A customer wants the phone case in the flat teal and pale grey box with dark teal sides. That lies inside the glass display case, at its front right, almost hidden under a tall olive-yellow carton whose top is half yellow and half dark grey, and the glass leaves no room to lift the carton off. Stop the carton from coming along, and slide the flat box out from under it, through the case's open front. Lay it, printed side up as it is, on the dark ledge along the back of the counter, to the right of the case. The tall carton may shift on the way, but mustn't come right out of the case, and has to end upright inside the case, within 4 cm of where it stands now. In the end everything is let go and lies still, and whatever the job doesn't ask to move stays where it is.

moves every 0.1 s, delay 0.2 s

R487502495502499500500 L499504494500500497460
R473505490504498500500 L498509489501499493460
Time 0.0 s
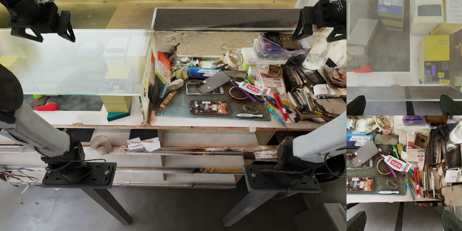C551 R590561370501588547600501495092 L412563375502590544600498499093

R463505485507497500500 L497512483502499490460
R461503482509499500500 L499510481504500489460
R463503482508501500500 L501509480506501489460
R476504487505503500500 L503506486505503492478
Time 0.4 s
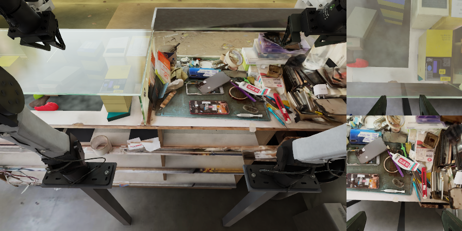C551 R579564367498586552600500504092 L410569370508590542599490504022

R478506489505504501500 L502507487505503492500
R474508489506503500500 L500510487505502491500
R467509486507502501500 L498515484504501490500
R479505490507505501500 L501509489505502493500
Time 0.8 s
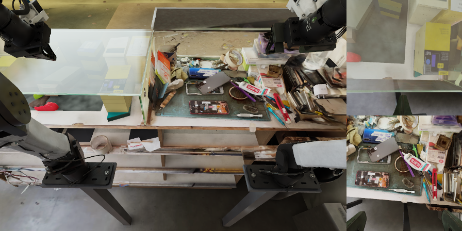C551 R567567362495583555600500509092 L409574364515589543598481506000

R481505491507506501500 L501509490505502493500
R477507491508505501500 L500511488505501493500
R470509490508503501500 L498515486505500492500
R481505494508506502500 L500510490505501494500
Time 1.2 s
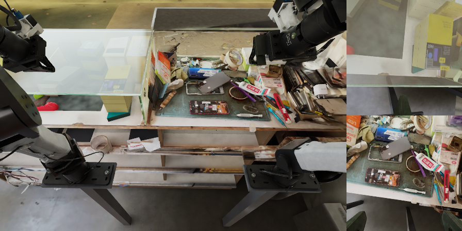C551 R555570357492580560599499515092 L407580359521587544596472509000

R481505495508507502500 L500510491505501493500
R477506494509505502500 L500512489505500493500
R470509493509503502500 L499517486505499491500
R479507497508505502500 L501511490505500493500
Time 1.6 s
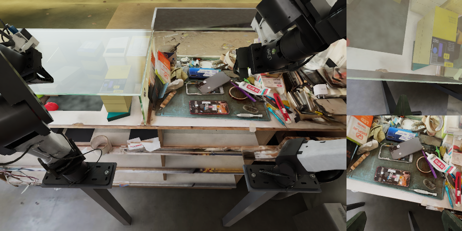C551 R543574352489576564598498519092 L405587354527585546592463514000

R478508497508505502500 L502510491505500493500
R474508496509504503500 L502512491505500493500
R468511494509502502500 L501516488504498491500
R477509497507503502500 L502511492505499493500
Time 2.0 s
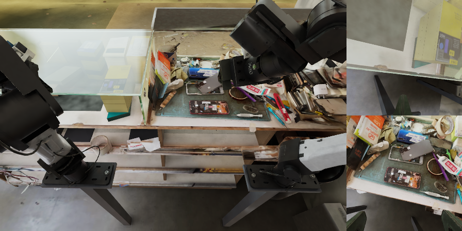C551 R533578348486571569598498522092 L403593349531582548588456517000

R477509498508503502500 L502511494505500493500
R473509497509502503500 L502512494505499492500
R467513494509500502500 L501515492505498490500
R477510497507501501500 L502511494505499492500
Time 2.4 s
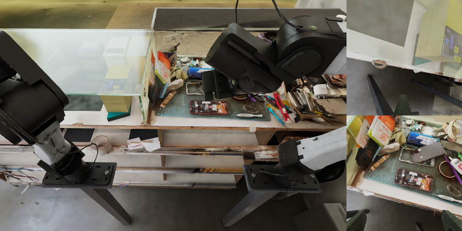C551 R524581346483567572597499524092 L403598346535579550584450520000

R477510497507501502500 L503510496505499493500
R472510497508500503500 L503510496506498493500
R466515495509499502500 L503513495505497491500
R477513497507500500500 L502509497505498493500
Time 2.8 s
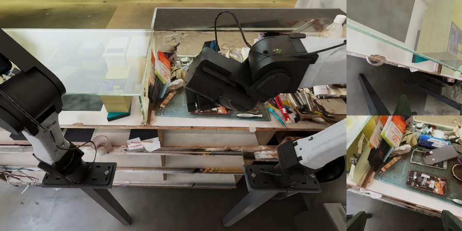C551 R511586343478562575596500527092 L403604342541575552578441523000

R477512498507500500500 L503509498506498493500
R473511498508499501500 L503510499507498493500
R466515497508498501500 L503513498506497491500
R476513498507499499500 L502509500506498494500
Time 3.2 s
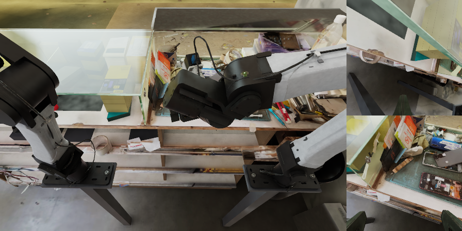C551 R500591341475558578595501530092 L405609340547569555570433525000

R477513499507498499500 L502509501506498495500
R472513499508498500500 L503510502507498494500
R467517498509497499500 L504512502506497492500
R476515498507498497500 L503508502506498494500
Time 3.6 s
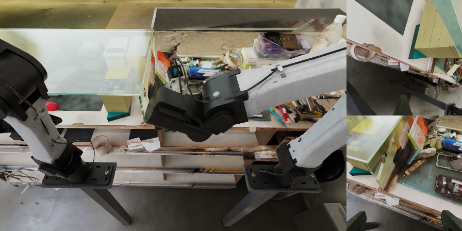C551 R490597339471553579594502533092 L406613339551564557564427525000

R476512500507497498500 L503508504506498494500
R470510501508497501500 L504510505506498494500
R464514501508497501500 L507512506506497491500
R473512500507498498500 L505507506505497493500
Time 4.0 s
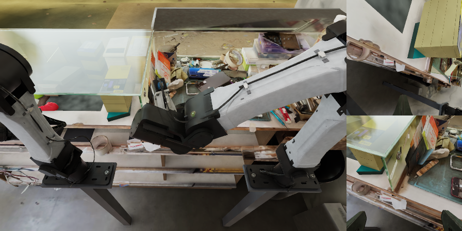C551 R482603339468549581593502536092 L408617339555559559558422524000

R471509502507498499500 L506507508505497493500
R466506504507498502500 L507508510505498493500
R461511505507497502500 L511510512505499490500
R472510505506498499500 L509506511504499492500
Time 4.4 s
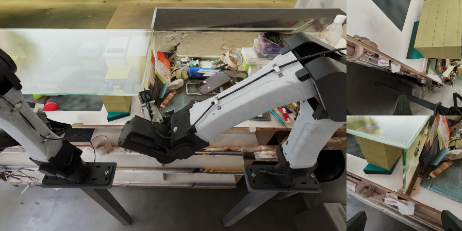C551 R472610339465545582592501539092 L410621340559553561550417523000

R473512508506499499500 L510504514504499492500
R468511510506499502500 L512505517504499491500
R463515512507499502500 L515506520503499488500
R475514513506500499500 L512503516502498489500
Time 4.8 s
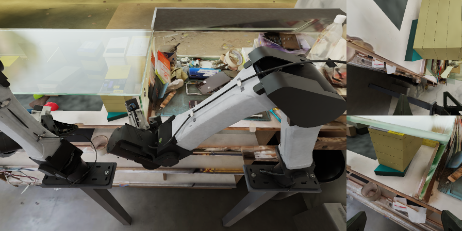C551 R461616339460541582590501543092 L414625343564546561545413519000

R478515519505501498500 L512498519503498490500
R475513524505502500500 L513497522504499490500
R471516526506502501500 L516496524504500488500
R479516521505502500500 L512495521503498489500
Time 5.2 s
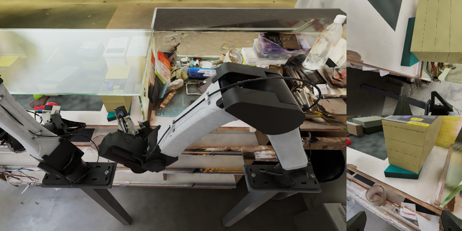C551 R451623343459537583590500544092 L419627349571539559537408515000

R485515520504502499500 L510493519502498490500
R486509521504503500500 L509491517502498491500
R487506522503503501500 L509491515502498491500
R490506520503503501500 L506492514503498492500
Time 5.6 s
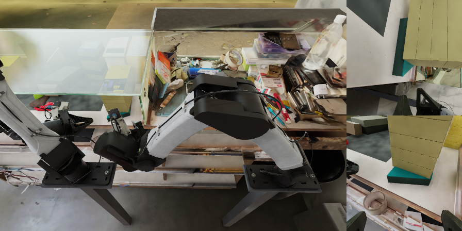C551 R446629347459534585590498544092 L423627353575533558532406513000

R492506517503503501500 L505493512503498493500
R492505514502502501500 L503494511503498495500
R493504513502502501500 L502494510503498496500
R493502513502503502500 L502494509502499496500
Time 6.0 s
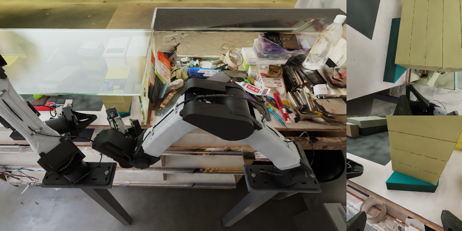C551 R444632351461533586590498542092 L425625356577528558527404511000

R493502514502503502500 L502495509502499496500
R494503513502503501500 L502495509502499496500
R496502512502502501500 L500495509502499497500
R498500510 L499496508502498497500
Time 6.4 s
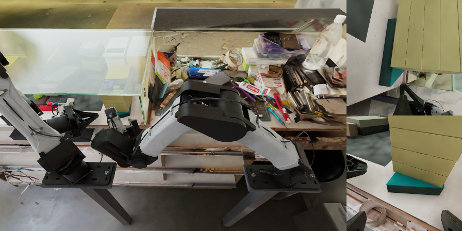C551 R442634353461532586591498542092 L427625357578525557524403510000

R498499509 L498497507502498498500
R499499507 L498497506502498499500
R499500507 L498497506
R499500507 L499496505
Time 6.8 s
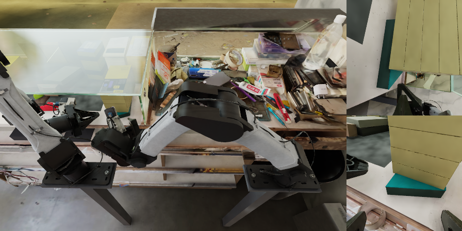C551 R442634354461531587591497542092 L427625357578525558523403510000

R499500507 L499496505
R499500507 L499496505503499499500
R499500507 L499496505503499499500
R499499506 L499496505503499499500
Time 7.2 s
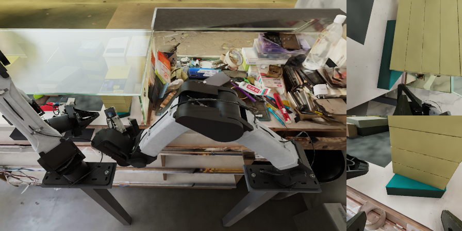C551 R442634354461531587591498542092 L426625358578525558523403511000

R499499504 L499496505503499499500
R499498502 L499496504503499499500
R499498501 L499496504503500499500
L499497504
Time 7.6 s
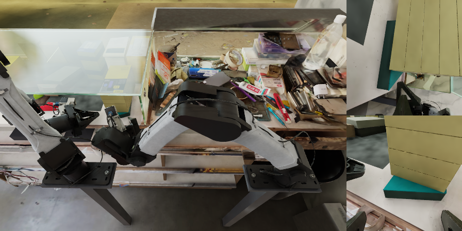C551 R441634355462531587591498541092 L426625358578524558522403511000

L499497504
L498497504
L497497504
L497497504
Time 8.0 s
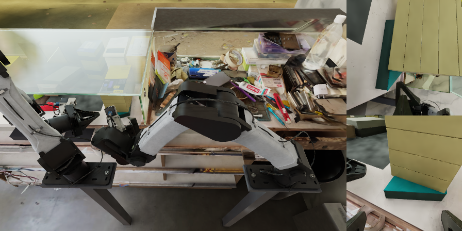C551 R441634355462531587591498541092 L427625358578524558522403511000

L497497505
L497497505
L497497505
R500501504500505500500 L501496507
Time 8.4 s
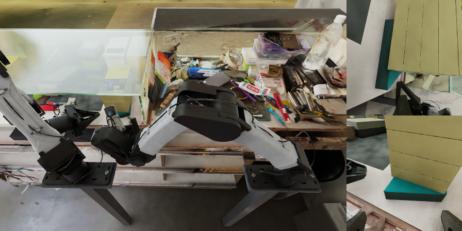C551 R441634355462530587591498540092 L427624358578524558522403510000

R500501508500509500500 L505495509502501501500
R502502511499511501500 L508493510501502501500
R504501513500512503500 L511491508499502499500
R504500512500510504500 L512492506497501497500
R504500510500507503500 L511493504496500496500
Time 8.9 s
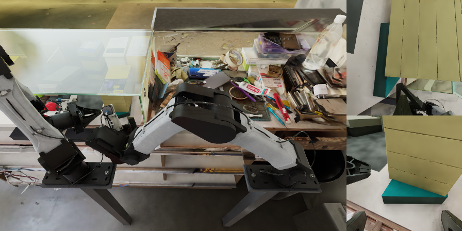C551 R441634358470531590594495533092 L429624361579525555526404505000

R504500508500505502500 L509493503496500496500
R504501507500504502500 L509493503496500496500
R505502506499503501500 L509494503497500497500
R505503506 L509494503497500497500
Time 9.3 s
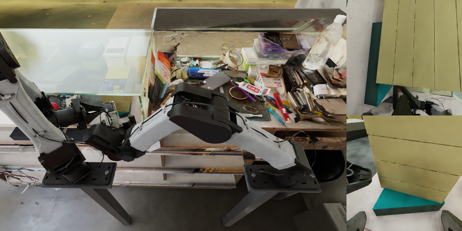C551 R441634361475530592596497527092 L432623363581525553526404506000

R504502505 L507494501497500496500
R503502502 L505495500497500496500
R501502500 L503496499498499497500
R501502499 L502496499
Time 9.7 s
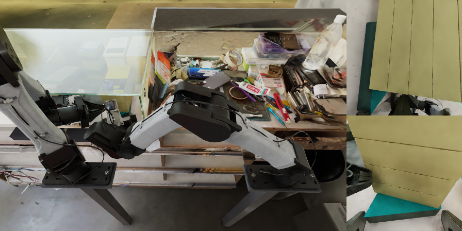C551 R442634363477530593597497525092 L433622364582526552525404508000

R501502499 L502496499
R501502499 L502496499
R501502499 L502497499
R501502499 L502497499
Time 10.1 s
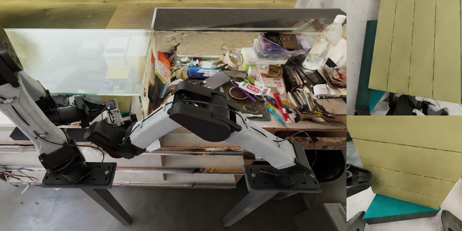C551 R442634363477530593597497525092 L433622364582526552524403510000

R501502499 L502497499
R501502499 L502497499
R501502499 L502497499
R501502499 L502496499
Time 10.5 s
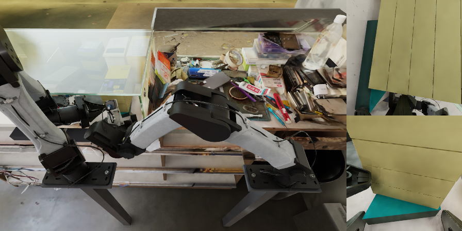C551 R442634363477530593597498525092 L433622364582526552524403510000

R501502499 L501497499
R500502499 L501498500
R500502499
R500501499
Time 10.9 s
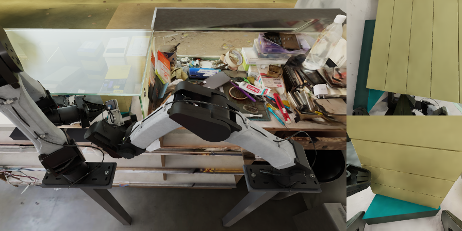C551 R442634363477530593597498525092 L434622364582525552524403509000

hold
hold
R500501502
R499501505
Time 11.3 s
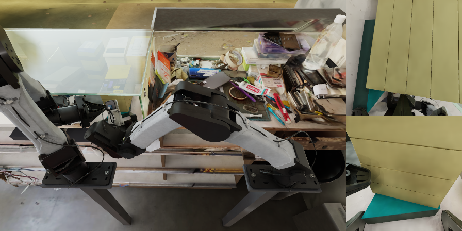C551 R442634363477530593597498525092 L434621363582525552523403509000

R499501506
R498501508
R497501509
R497500510
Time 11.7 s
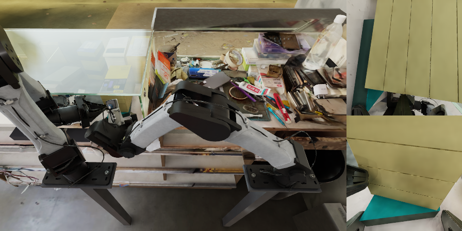C551 R442634364477530593597498525092 L434621363582524552523403509000

R497500508
R498499506
R498499505
R498499504
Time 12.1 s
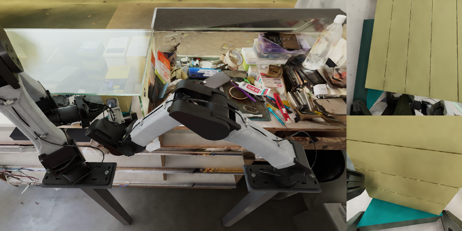C551 R442635365477531592597498525092 L434621363582524552523403509000

R498499504
R498499504
R498499504
R498499503
R498498501
R499498500
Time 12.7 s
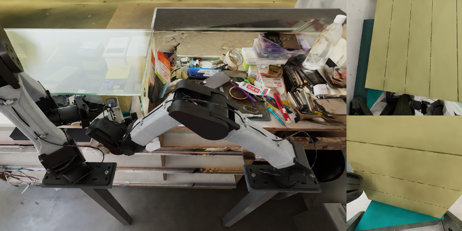C551 R442635366477531592597498525092 L434621363582524552523403509000

R499498499
R499498499
R499498499
R499498500
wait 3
R499499499501500501477
R499499499501500501477
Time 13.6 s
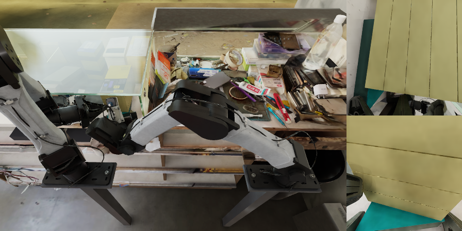C551 R442635367477531592597498525092 L434621363582524552523403509000

R501500500500501500485
R501499500500501500486
R501499499500501500486
R501499495500498500490
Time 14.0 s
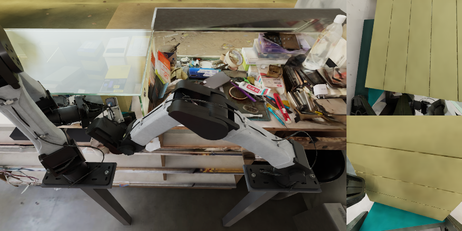C551 R441635366476530592597498526085 L434621363582524552523403509000

R501499491500495500490
R501500486500493500490
R502500482499491499490
R502500479498490498490
R502500478498490498490
R502500476498490498490
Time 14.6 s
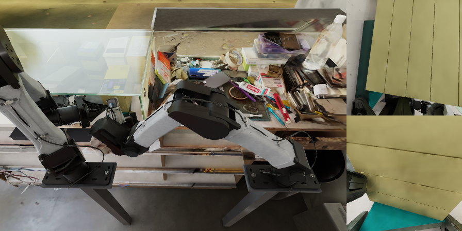C551 R442635365470528591595499531085 L434621363582524552523403509000

R501500474498490498490
R500500472498490498490
R499500471498491498490
R498500470498491498490
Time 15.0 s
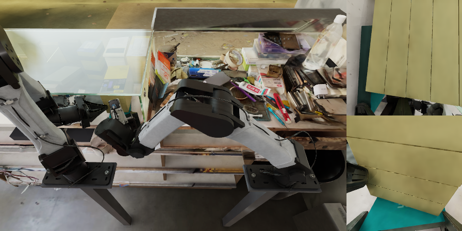C551 R443635364466528590594499535085 L434621363582524552523403509000

R497500469498491499490
R496500468498490499490
R495500467498490498490
R495500469498490498490
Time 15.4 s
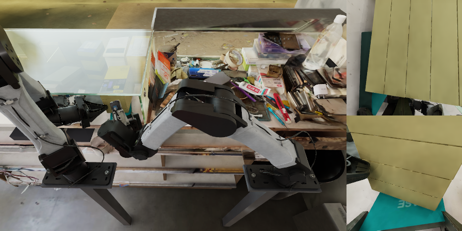C551 R444635362464528589593498537085 L434621363582524552523403509000

R495499471498491498490
R494499472497492499490
R494499473497492499490
R494499473497492499490
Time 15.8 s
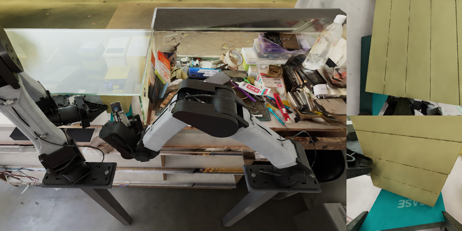C551 R444635361464528589592498538085 L434621363582524552523403509000

R494499473497492499490
R494499473498492499490
R494499473498492499490
R494499473497492498490
R494500473497492498490
R493499473497492499490
R493499473497492499490
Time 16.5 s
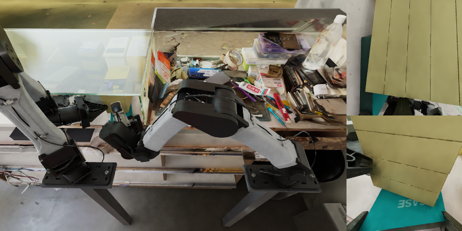C551 R444635361464528589592498538085 L434621363582524552523403509000

R494499473497492499490
R500500500500500500490
hold
R499500498
R497500495
R496499489499497500490
R496498484499496500490
R496497481498495499490
R496497477498494499490
R496497473498493499490
R496497468497492499490
R496497464497491499490
R495496462497490499490
R494496462497490499490
R493496464497490499490
R494496470497491499490
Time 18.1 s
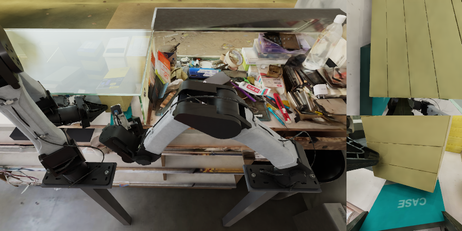C551 R445635356461528588591498541084 L434621363582524552523403509000

R495497477497492499490
R495497483498493499490
R496497486498494499490
R496498489498494499490
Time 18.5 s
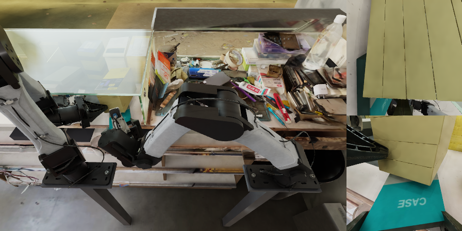C551 R445635354461528587591498542084 L434621363582524552523403509000

R496498490498494499490
R496498490498494499490
R496498490498494499490
R496498490498494499490
R496498490498494499490
R496498490498494499490
R496498491498495499490
R496498492498496499490
R495498492498496500490
R495498492498496500490
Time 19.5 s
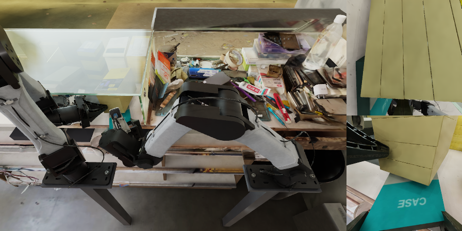C551 R445635354459529587590498543084 L434621363582524552523403509000

R495498492499496500490
R495498492499496500490
R496498493498496500490
R496498493498496500490
R495498493499496500490
R495498493499497500490
R496498493499497500490
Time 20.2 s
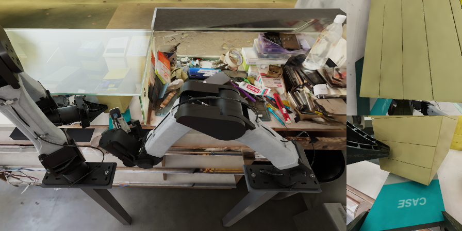C551 R445635354459529586590498543084 L434621363582524552523403509000

R498501500499502500514
R501503506500507501508
R501503506500508502506
R503502511501511504500
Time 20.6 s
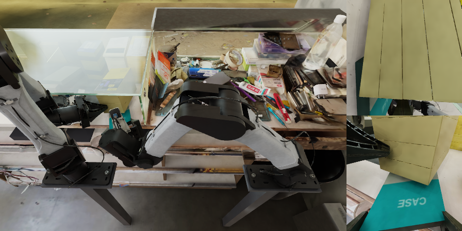C551 R444635354459531586590496544091 L434621363582524552523403509000

R505504515502514504500
R505504514502513504500
R504503513502512504500
R504502513502512503500
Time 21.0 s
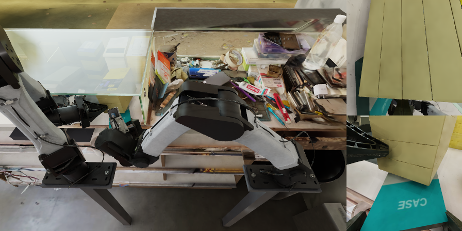C551 R444635355465531588592497538091 L434621363582524552523403509000

R504502514502513503500
R504501516502514504500
R503498511501510504500
R502496507501506504500
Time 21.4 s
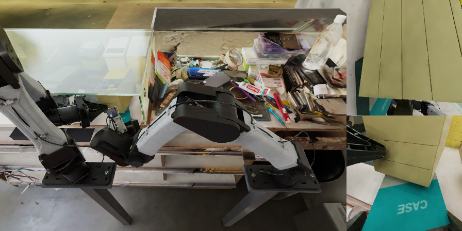C551 R444636356470532590594495533091 L434621363582524552523403509000

R503496506501505503500
R503497507502505503500
R502496507502505503500
R502496507502505503500
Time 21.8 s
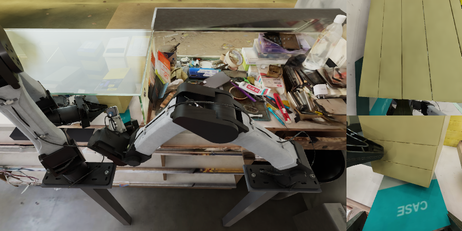C551 R444636356471533590595496532091 L434621363582524552523403509000

R502495507502505503500
R502495507502505503500
R502495507502505503500
R502495507502505503500
R503495507502505503500
R503495507502505503500
R503496506502504502500
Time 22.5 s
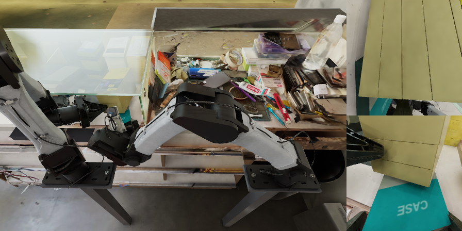C551 R444636356471533590595497532091 L434621363582524552523403509000

R503496506502504502500
R503497506502504501500
R503497506502504501492
R503497506502504501492
R503497506502504502485
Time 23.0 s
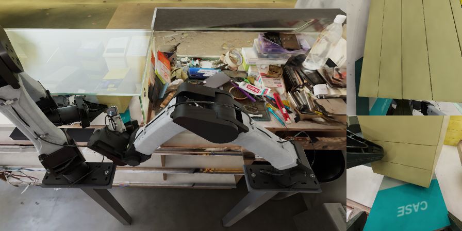C551 R444636356471533590595497532086 L434621363582524552523403509000

R503497506502504502485
R503497506502504501485
R503497506502504501492
R503497506502504502492
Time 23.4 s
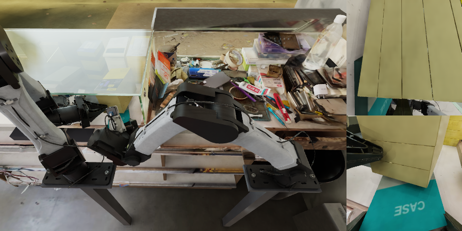C551 R444636356471533590595497532084 L434621363582524552523403509000

R504497498501498501492
R505497490501493501490
R508497483500489500490
R511498478499486497490
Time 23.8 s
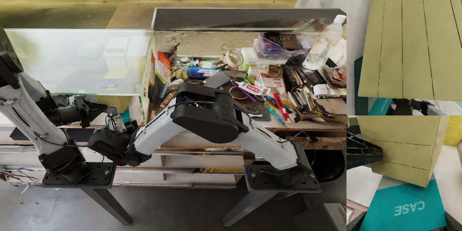C551 R444635355467531589594500535084 L434621363582524552523403509000

R512498476499485497490
R512498472499484497490
R513497469499483497490
R514497467499483497490
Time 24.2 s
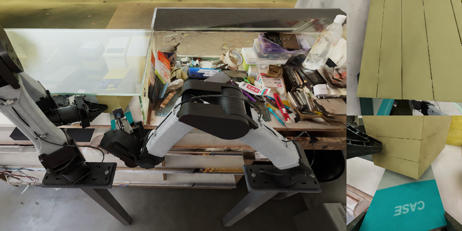C551 R448635352458532585589500545084 L434621363582524552523403509000

R516495464500483498490
R517493462500484499490
R519489458500485499490
R520485457500486500490
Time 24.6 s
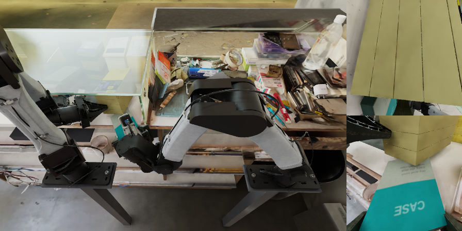C551 R455636342444534576580498560084 L434621363582524552523403509000

R513484467500490501490
R511476471500493502490
R514469473501494503490
R514467477501496504490
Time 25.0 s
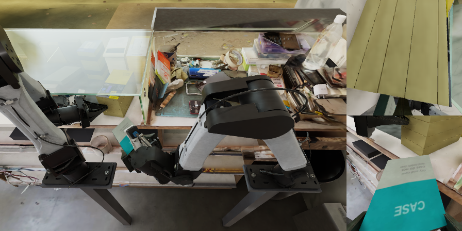C551 R461634330436537568572497569084 L434621363582524552523403509000

R513461479501497504490
R516459482501499503490
R516459485501500504490
R514453490501501506490
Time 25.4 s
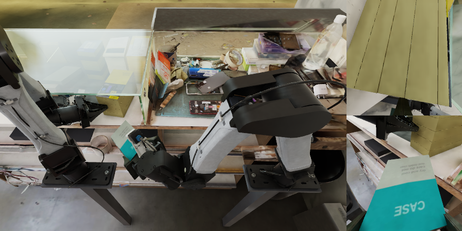C551 R465626322432538563567496574084 L434621363582524552523403509000

R515451495501503505490
R517449498501504505490
R515445500501504507490 L499500499
R513444503501505507490 L498500498
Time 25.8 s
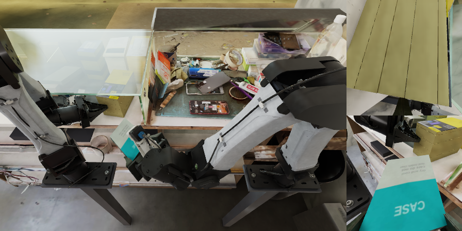C551 R468615319431538561565495576084 L434621363582524552523403509000

R512443504502505506490 L498500497
R506451504501505507490 L498501498
R503445505501506509490 L497502498
R505443508501506509490 L496502498
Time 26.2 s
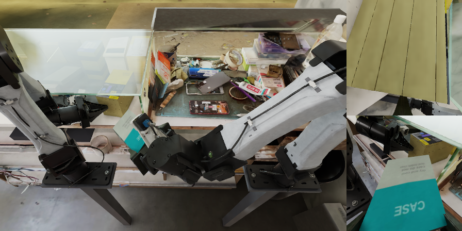C551 R473604319432539562565494575084 L435621363582524551524403508000

R508438510501507509490 L495503498
R510436518501508510490 L494503497
R513438525501509510490 L494503497500498501500
R513448527501509509490 L495504497
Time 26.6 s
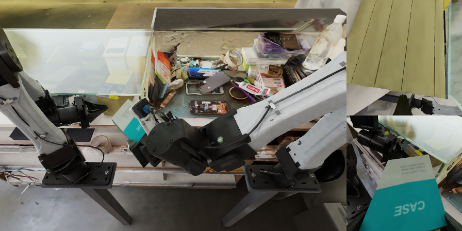C551 R475590320433539563567494574084 L434621362582524552523403508000

R515457534502510507490 L496504496
R516464537502509506490 L497504495
R517468537502508505490 L497504494
R517472538502507505490 L497505494
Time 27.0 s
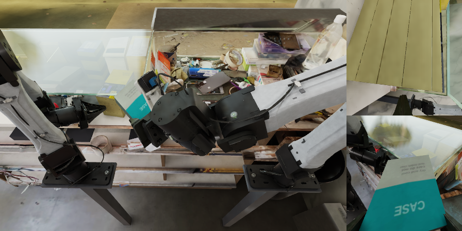C551 R479582331438537569573496568084 L433620361582523553523403507000

R517476540502506505490 L496505495
R518480543502506504490 L495505496
R514483530502504504490 L496505497
R514487529502503503490 L496505497
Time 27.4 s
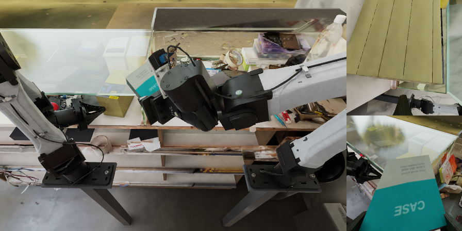C551 R484578344443536573578498562084 L433621360581523553523403507000

R516489532502503502490 L497505496
R520491540502505502490 L496505495498499501500
R517492529502503502490 L497504496
R516494528502502501490 L497504495
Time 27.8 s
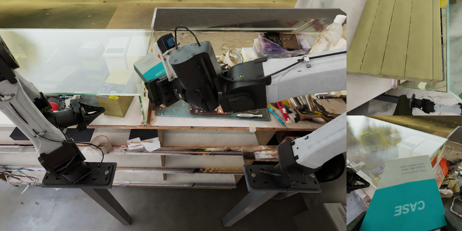C551 R487577354445536576581499559084 L432621360581523554524403506000

R517494531502503501490 L498504494
R520493539502504501490 L497504494
R515494529502503501490 L497505495
R513495528502503501490 L497505495
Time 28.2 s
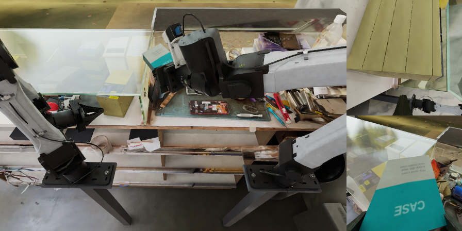C551 R492577365449536578583499555084 L432621359581524554524403507000

R513494532502503501490 L497504495499499500500
R516495540501504501490 L497504495
R511495532502503500490 L498504495
R508489531503502502490 L498504495
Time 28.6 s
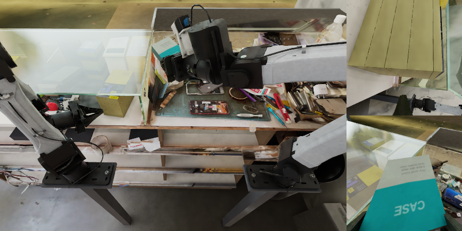C551 R498578375453537580586499551084 L431621358580523555524403506000

R508483535504502503490 L498504494
R513482543504504503490 L497504494
R509483533503503502490 L498504495
R509485533503503502490 L497504495
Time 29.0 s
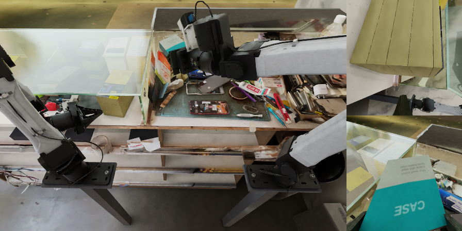C551 R502579386456538582588499547084 L431621357580523555523403507000

R509484536504503502490 L498504495
R514486543504504502490 L497504494
R511486534504503502490 L498504495
R510485533504503502490 L498504495498500501500
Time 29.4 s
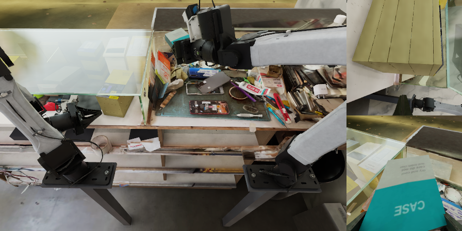C551 R506579397461539583590499543084 L430621356580523555523403506000

R510482536504503502490 L498504494
R514482544504504502490 L498504493
R512485534504504502490 L499503493
R512486534504504501490 L499504493
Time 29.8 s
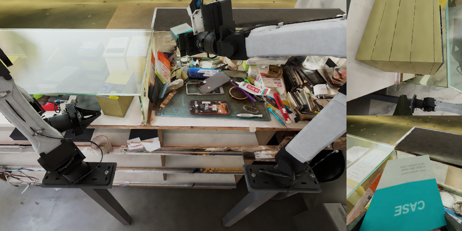C551 R510578408464538585592499539084 L429621356579524556524403506000

R512487536504503501490 L499504493497500499500
R516485544504504501490 L499504493497500499500
R514487534504504501490 L499503494
R512488534503503501490 L500503493
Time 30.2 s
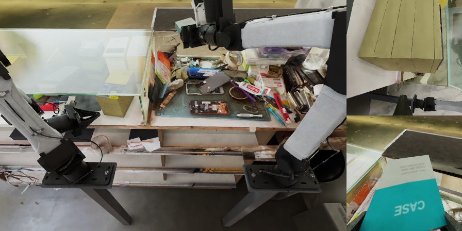C551 R515578421469538587594499534084 L429622355579524557525403506000

R511489537503502501490 L499503493
R515489544504503501490 L499504493
R514491534503503500490 L499504494
R512493533503502500490 L500503495
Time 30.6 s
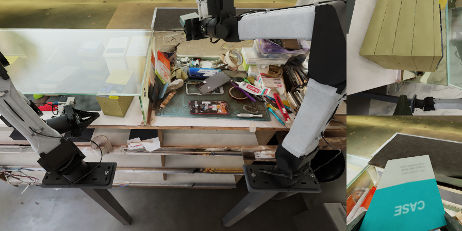C551 R517578431471538588595500532084 L428622354579524557524403507000

R510493537503501500490 L500503495
R513493544504502501490 L500502496
R513495534503502500490 L500502496
R512497533 L500502496
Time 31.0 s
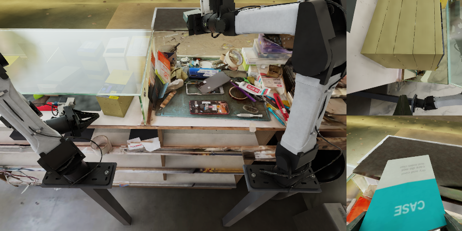C551 R520579442473537589596500529084 L428622354579524557525403506000

R510497537 L500503496
R511496544504500501490 L500503496
R512498533 L500502496
R511502533 L500502496
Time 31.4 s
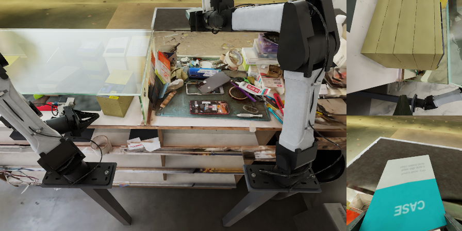C551 R523581453474537589596500528084 L428622354579524556525403506000

R509502536 L500502496
R508500538504499500490 L500502496
R510505535 L500502496
R509506531 L500503497
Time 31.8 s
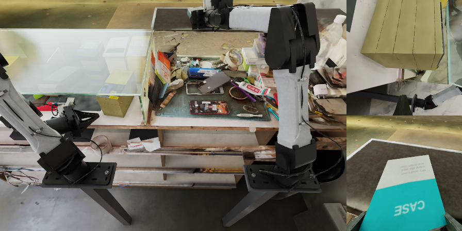C551 R525585464474538589596500528084 L428622353579524556524403507000

R507504527 L500502498
R505501521
R504500517
R504498514503500500490
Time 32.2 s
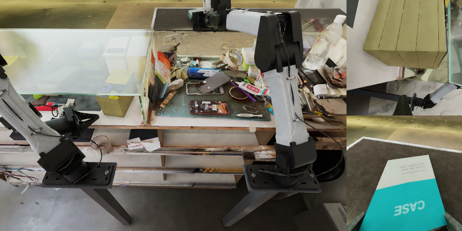C551 R527590472474538589596500528084 L428622353579525556524403508000

R504499512
R504500510
R505500510
R505500510503501500490
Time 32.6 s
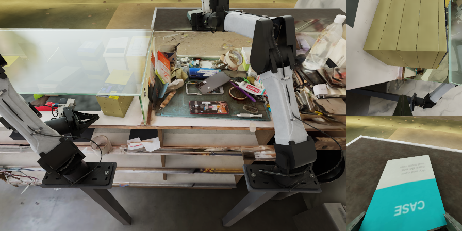C551 R526593474473538589596500529084 L428623353579525556524403509000

R505502511
R505502510
R506501508
R506501506
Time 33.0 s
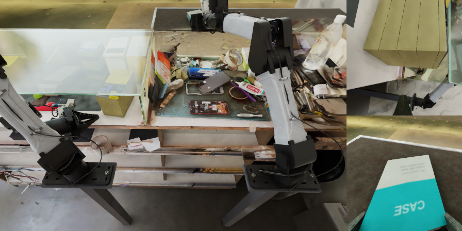C551 R525593476473537589596500529084 L428623353579525556524403509000

R506501506
R506501506
R506501506
R506501506
R506501506
R506501505
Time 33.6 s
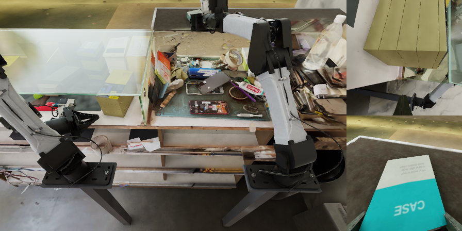C551 R525593476473537589596500529084 L428623353579525556524403509000

R505500503
R503500502
R502500501
hold
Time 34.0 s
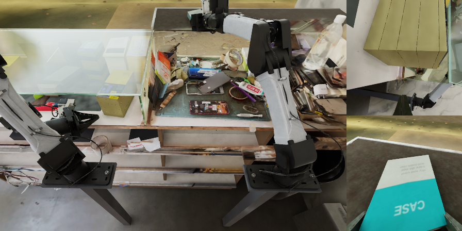C551 R527593477474536589596500528084 L428623353579525556524403509000

hold
R501500501500500499514
R501500501500500499509
R501500500500500500507
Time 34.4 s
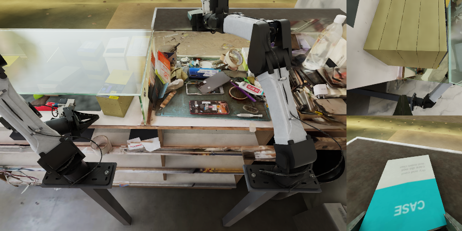C551 R527593477474536590596500528085 L428623353579525556524403509000

R500504499
R499505499
R499506498
R499500498500500500500
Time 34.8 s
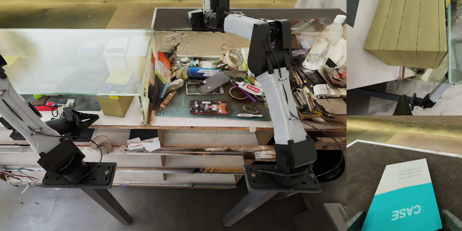C551 R527592478474535590596500528091 L428623353579525556524403509000

R499494497
R500479494502500500500
R501463490504500501500
R502448484504500501500
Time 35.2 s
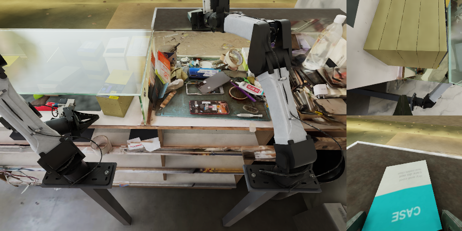C551 R527591478474534590596500528091 L428623353579525556524403509000

R504434478505500501500
R506427469506500501500
R507431463505500501500
R506454470
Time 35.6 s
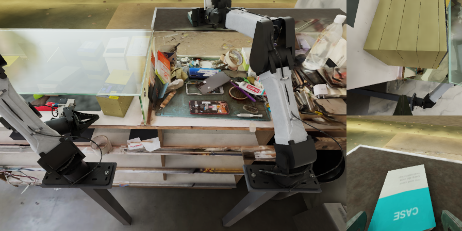C551 R528578474473531591596500528091 L428623353579525556524403509000

R503476481
R501496489
R500505491497500499500
R501503491
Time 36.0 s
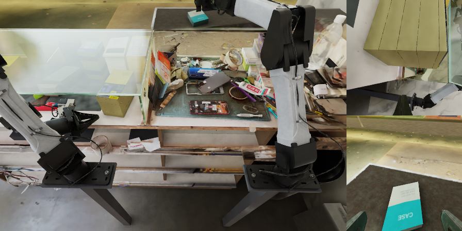C551 R529569470473527593596500528091 L428623353579525556524403509000

R501502491
R500498491
R500495492
R500494492
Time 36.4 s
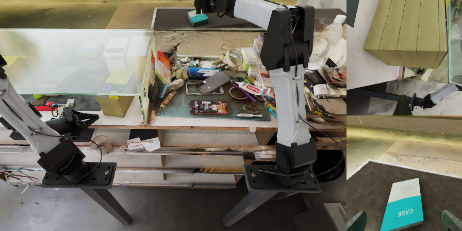C551 R530571470473528592596500528091 L428623353579525556524403509000

R500494492
R500494492
R500494492
R500494492
R500493492
R500490493
R500490495
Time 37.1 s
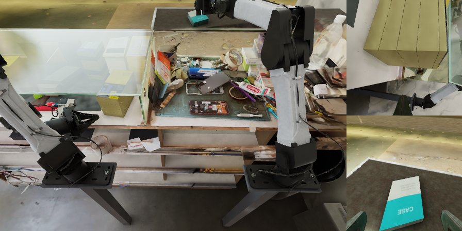C551 R530572469473530592596500528091 L428623353579525556524403509000

R499493496
R499496496
R499497497
R499496497
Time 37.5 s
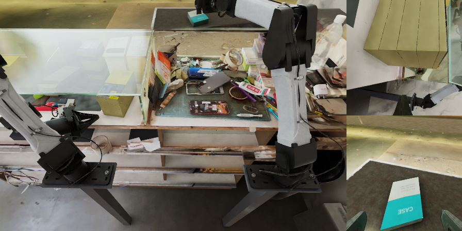C551 R530570469473529592596500528091 L428623353579525556524403509000

R499495497
R499495497
R499495497
R499495497
R499495497
R499496497
R499498498
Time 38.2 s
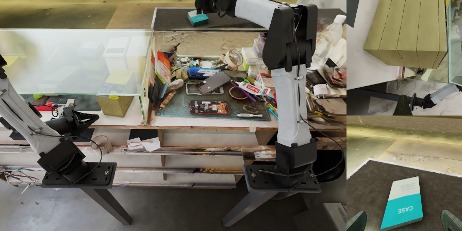C551 R530570468473529592596500528091 L428623353579525556524403509000

R498501499
R498503500
R498504500
R498504500
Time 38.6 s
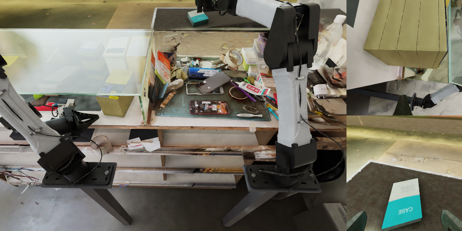C551 R530569468473528592596499528091 L428623353579525556524403509000

R498504500
R498504500
R498504500
R498504500
R498503500
R499502500
R500502501
R500502501
R499502500
R499502500
R499502500
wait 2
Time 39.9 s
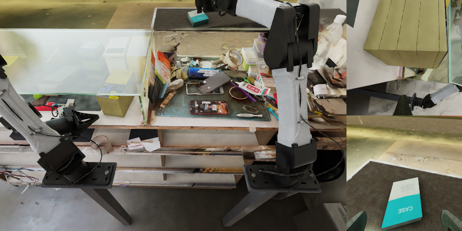C551 R530569468473529592596499528091 L428623353579525556524403509000

hold
hold
hold
hold
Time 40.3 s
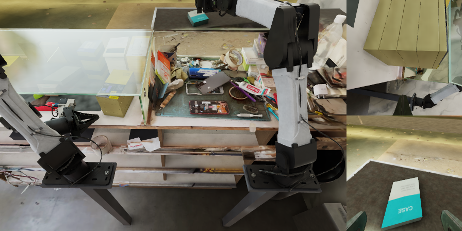C551 R530569468473529592596499528091 L428623353579525556524403509000

hold
hold
hold
hold
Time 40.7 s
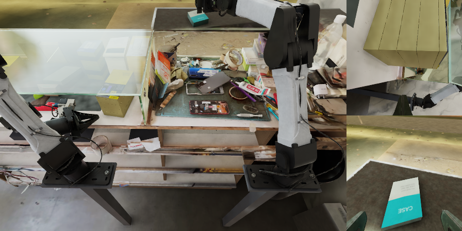C551 R530569468473529592596499528091 L428623353579525556524403509000

done
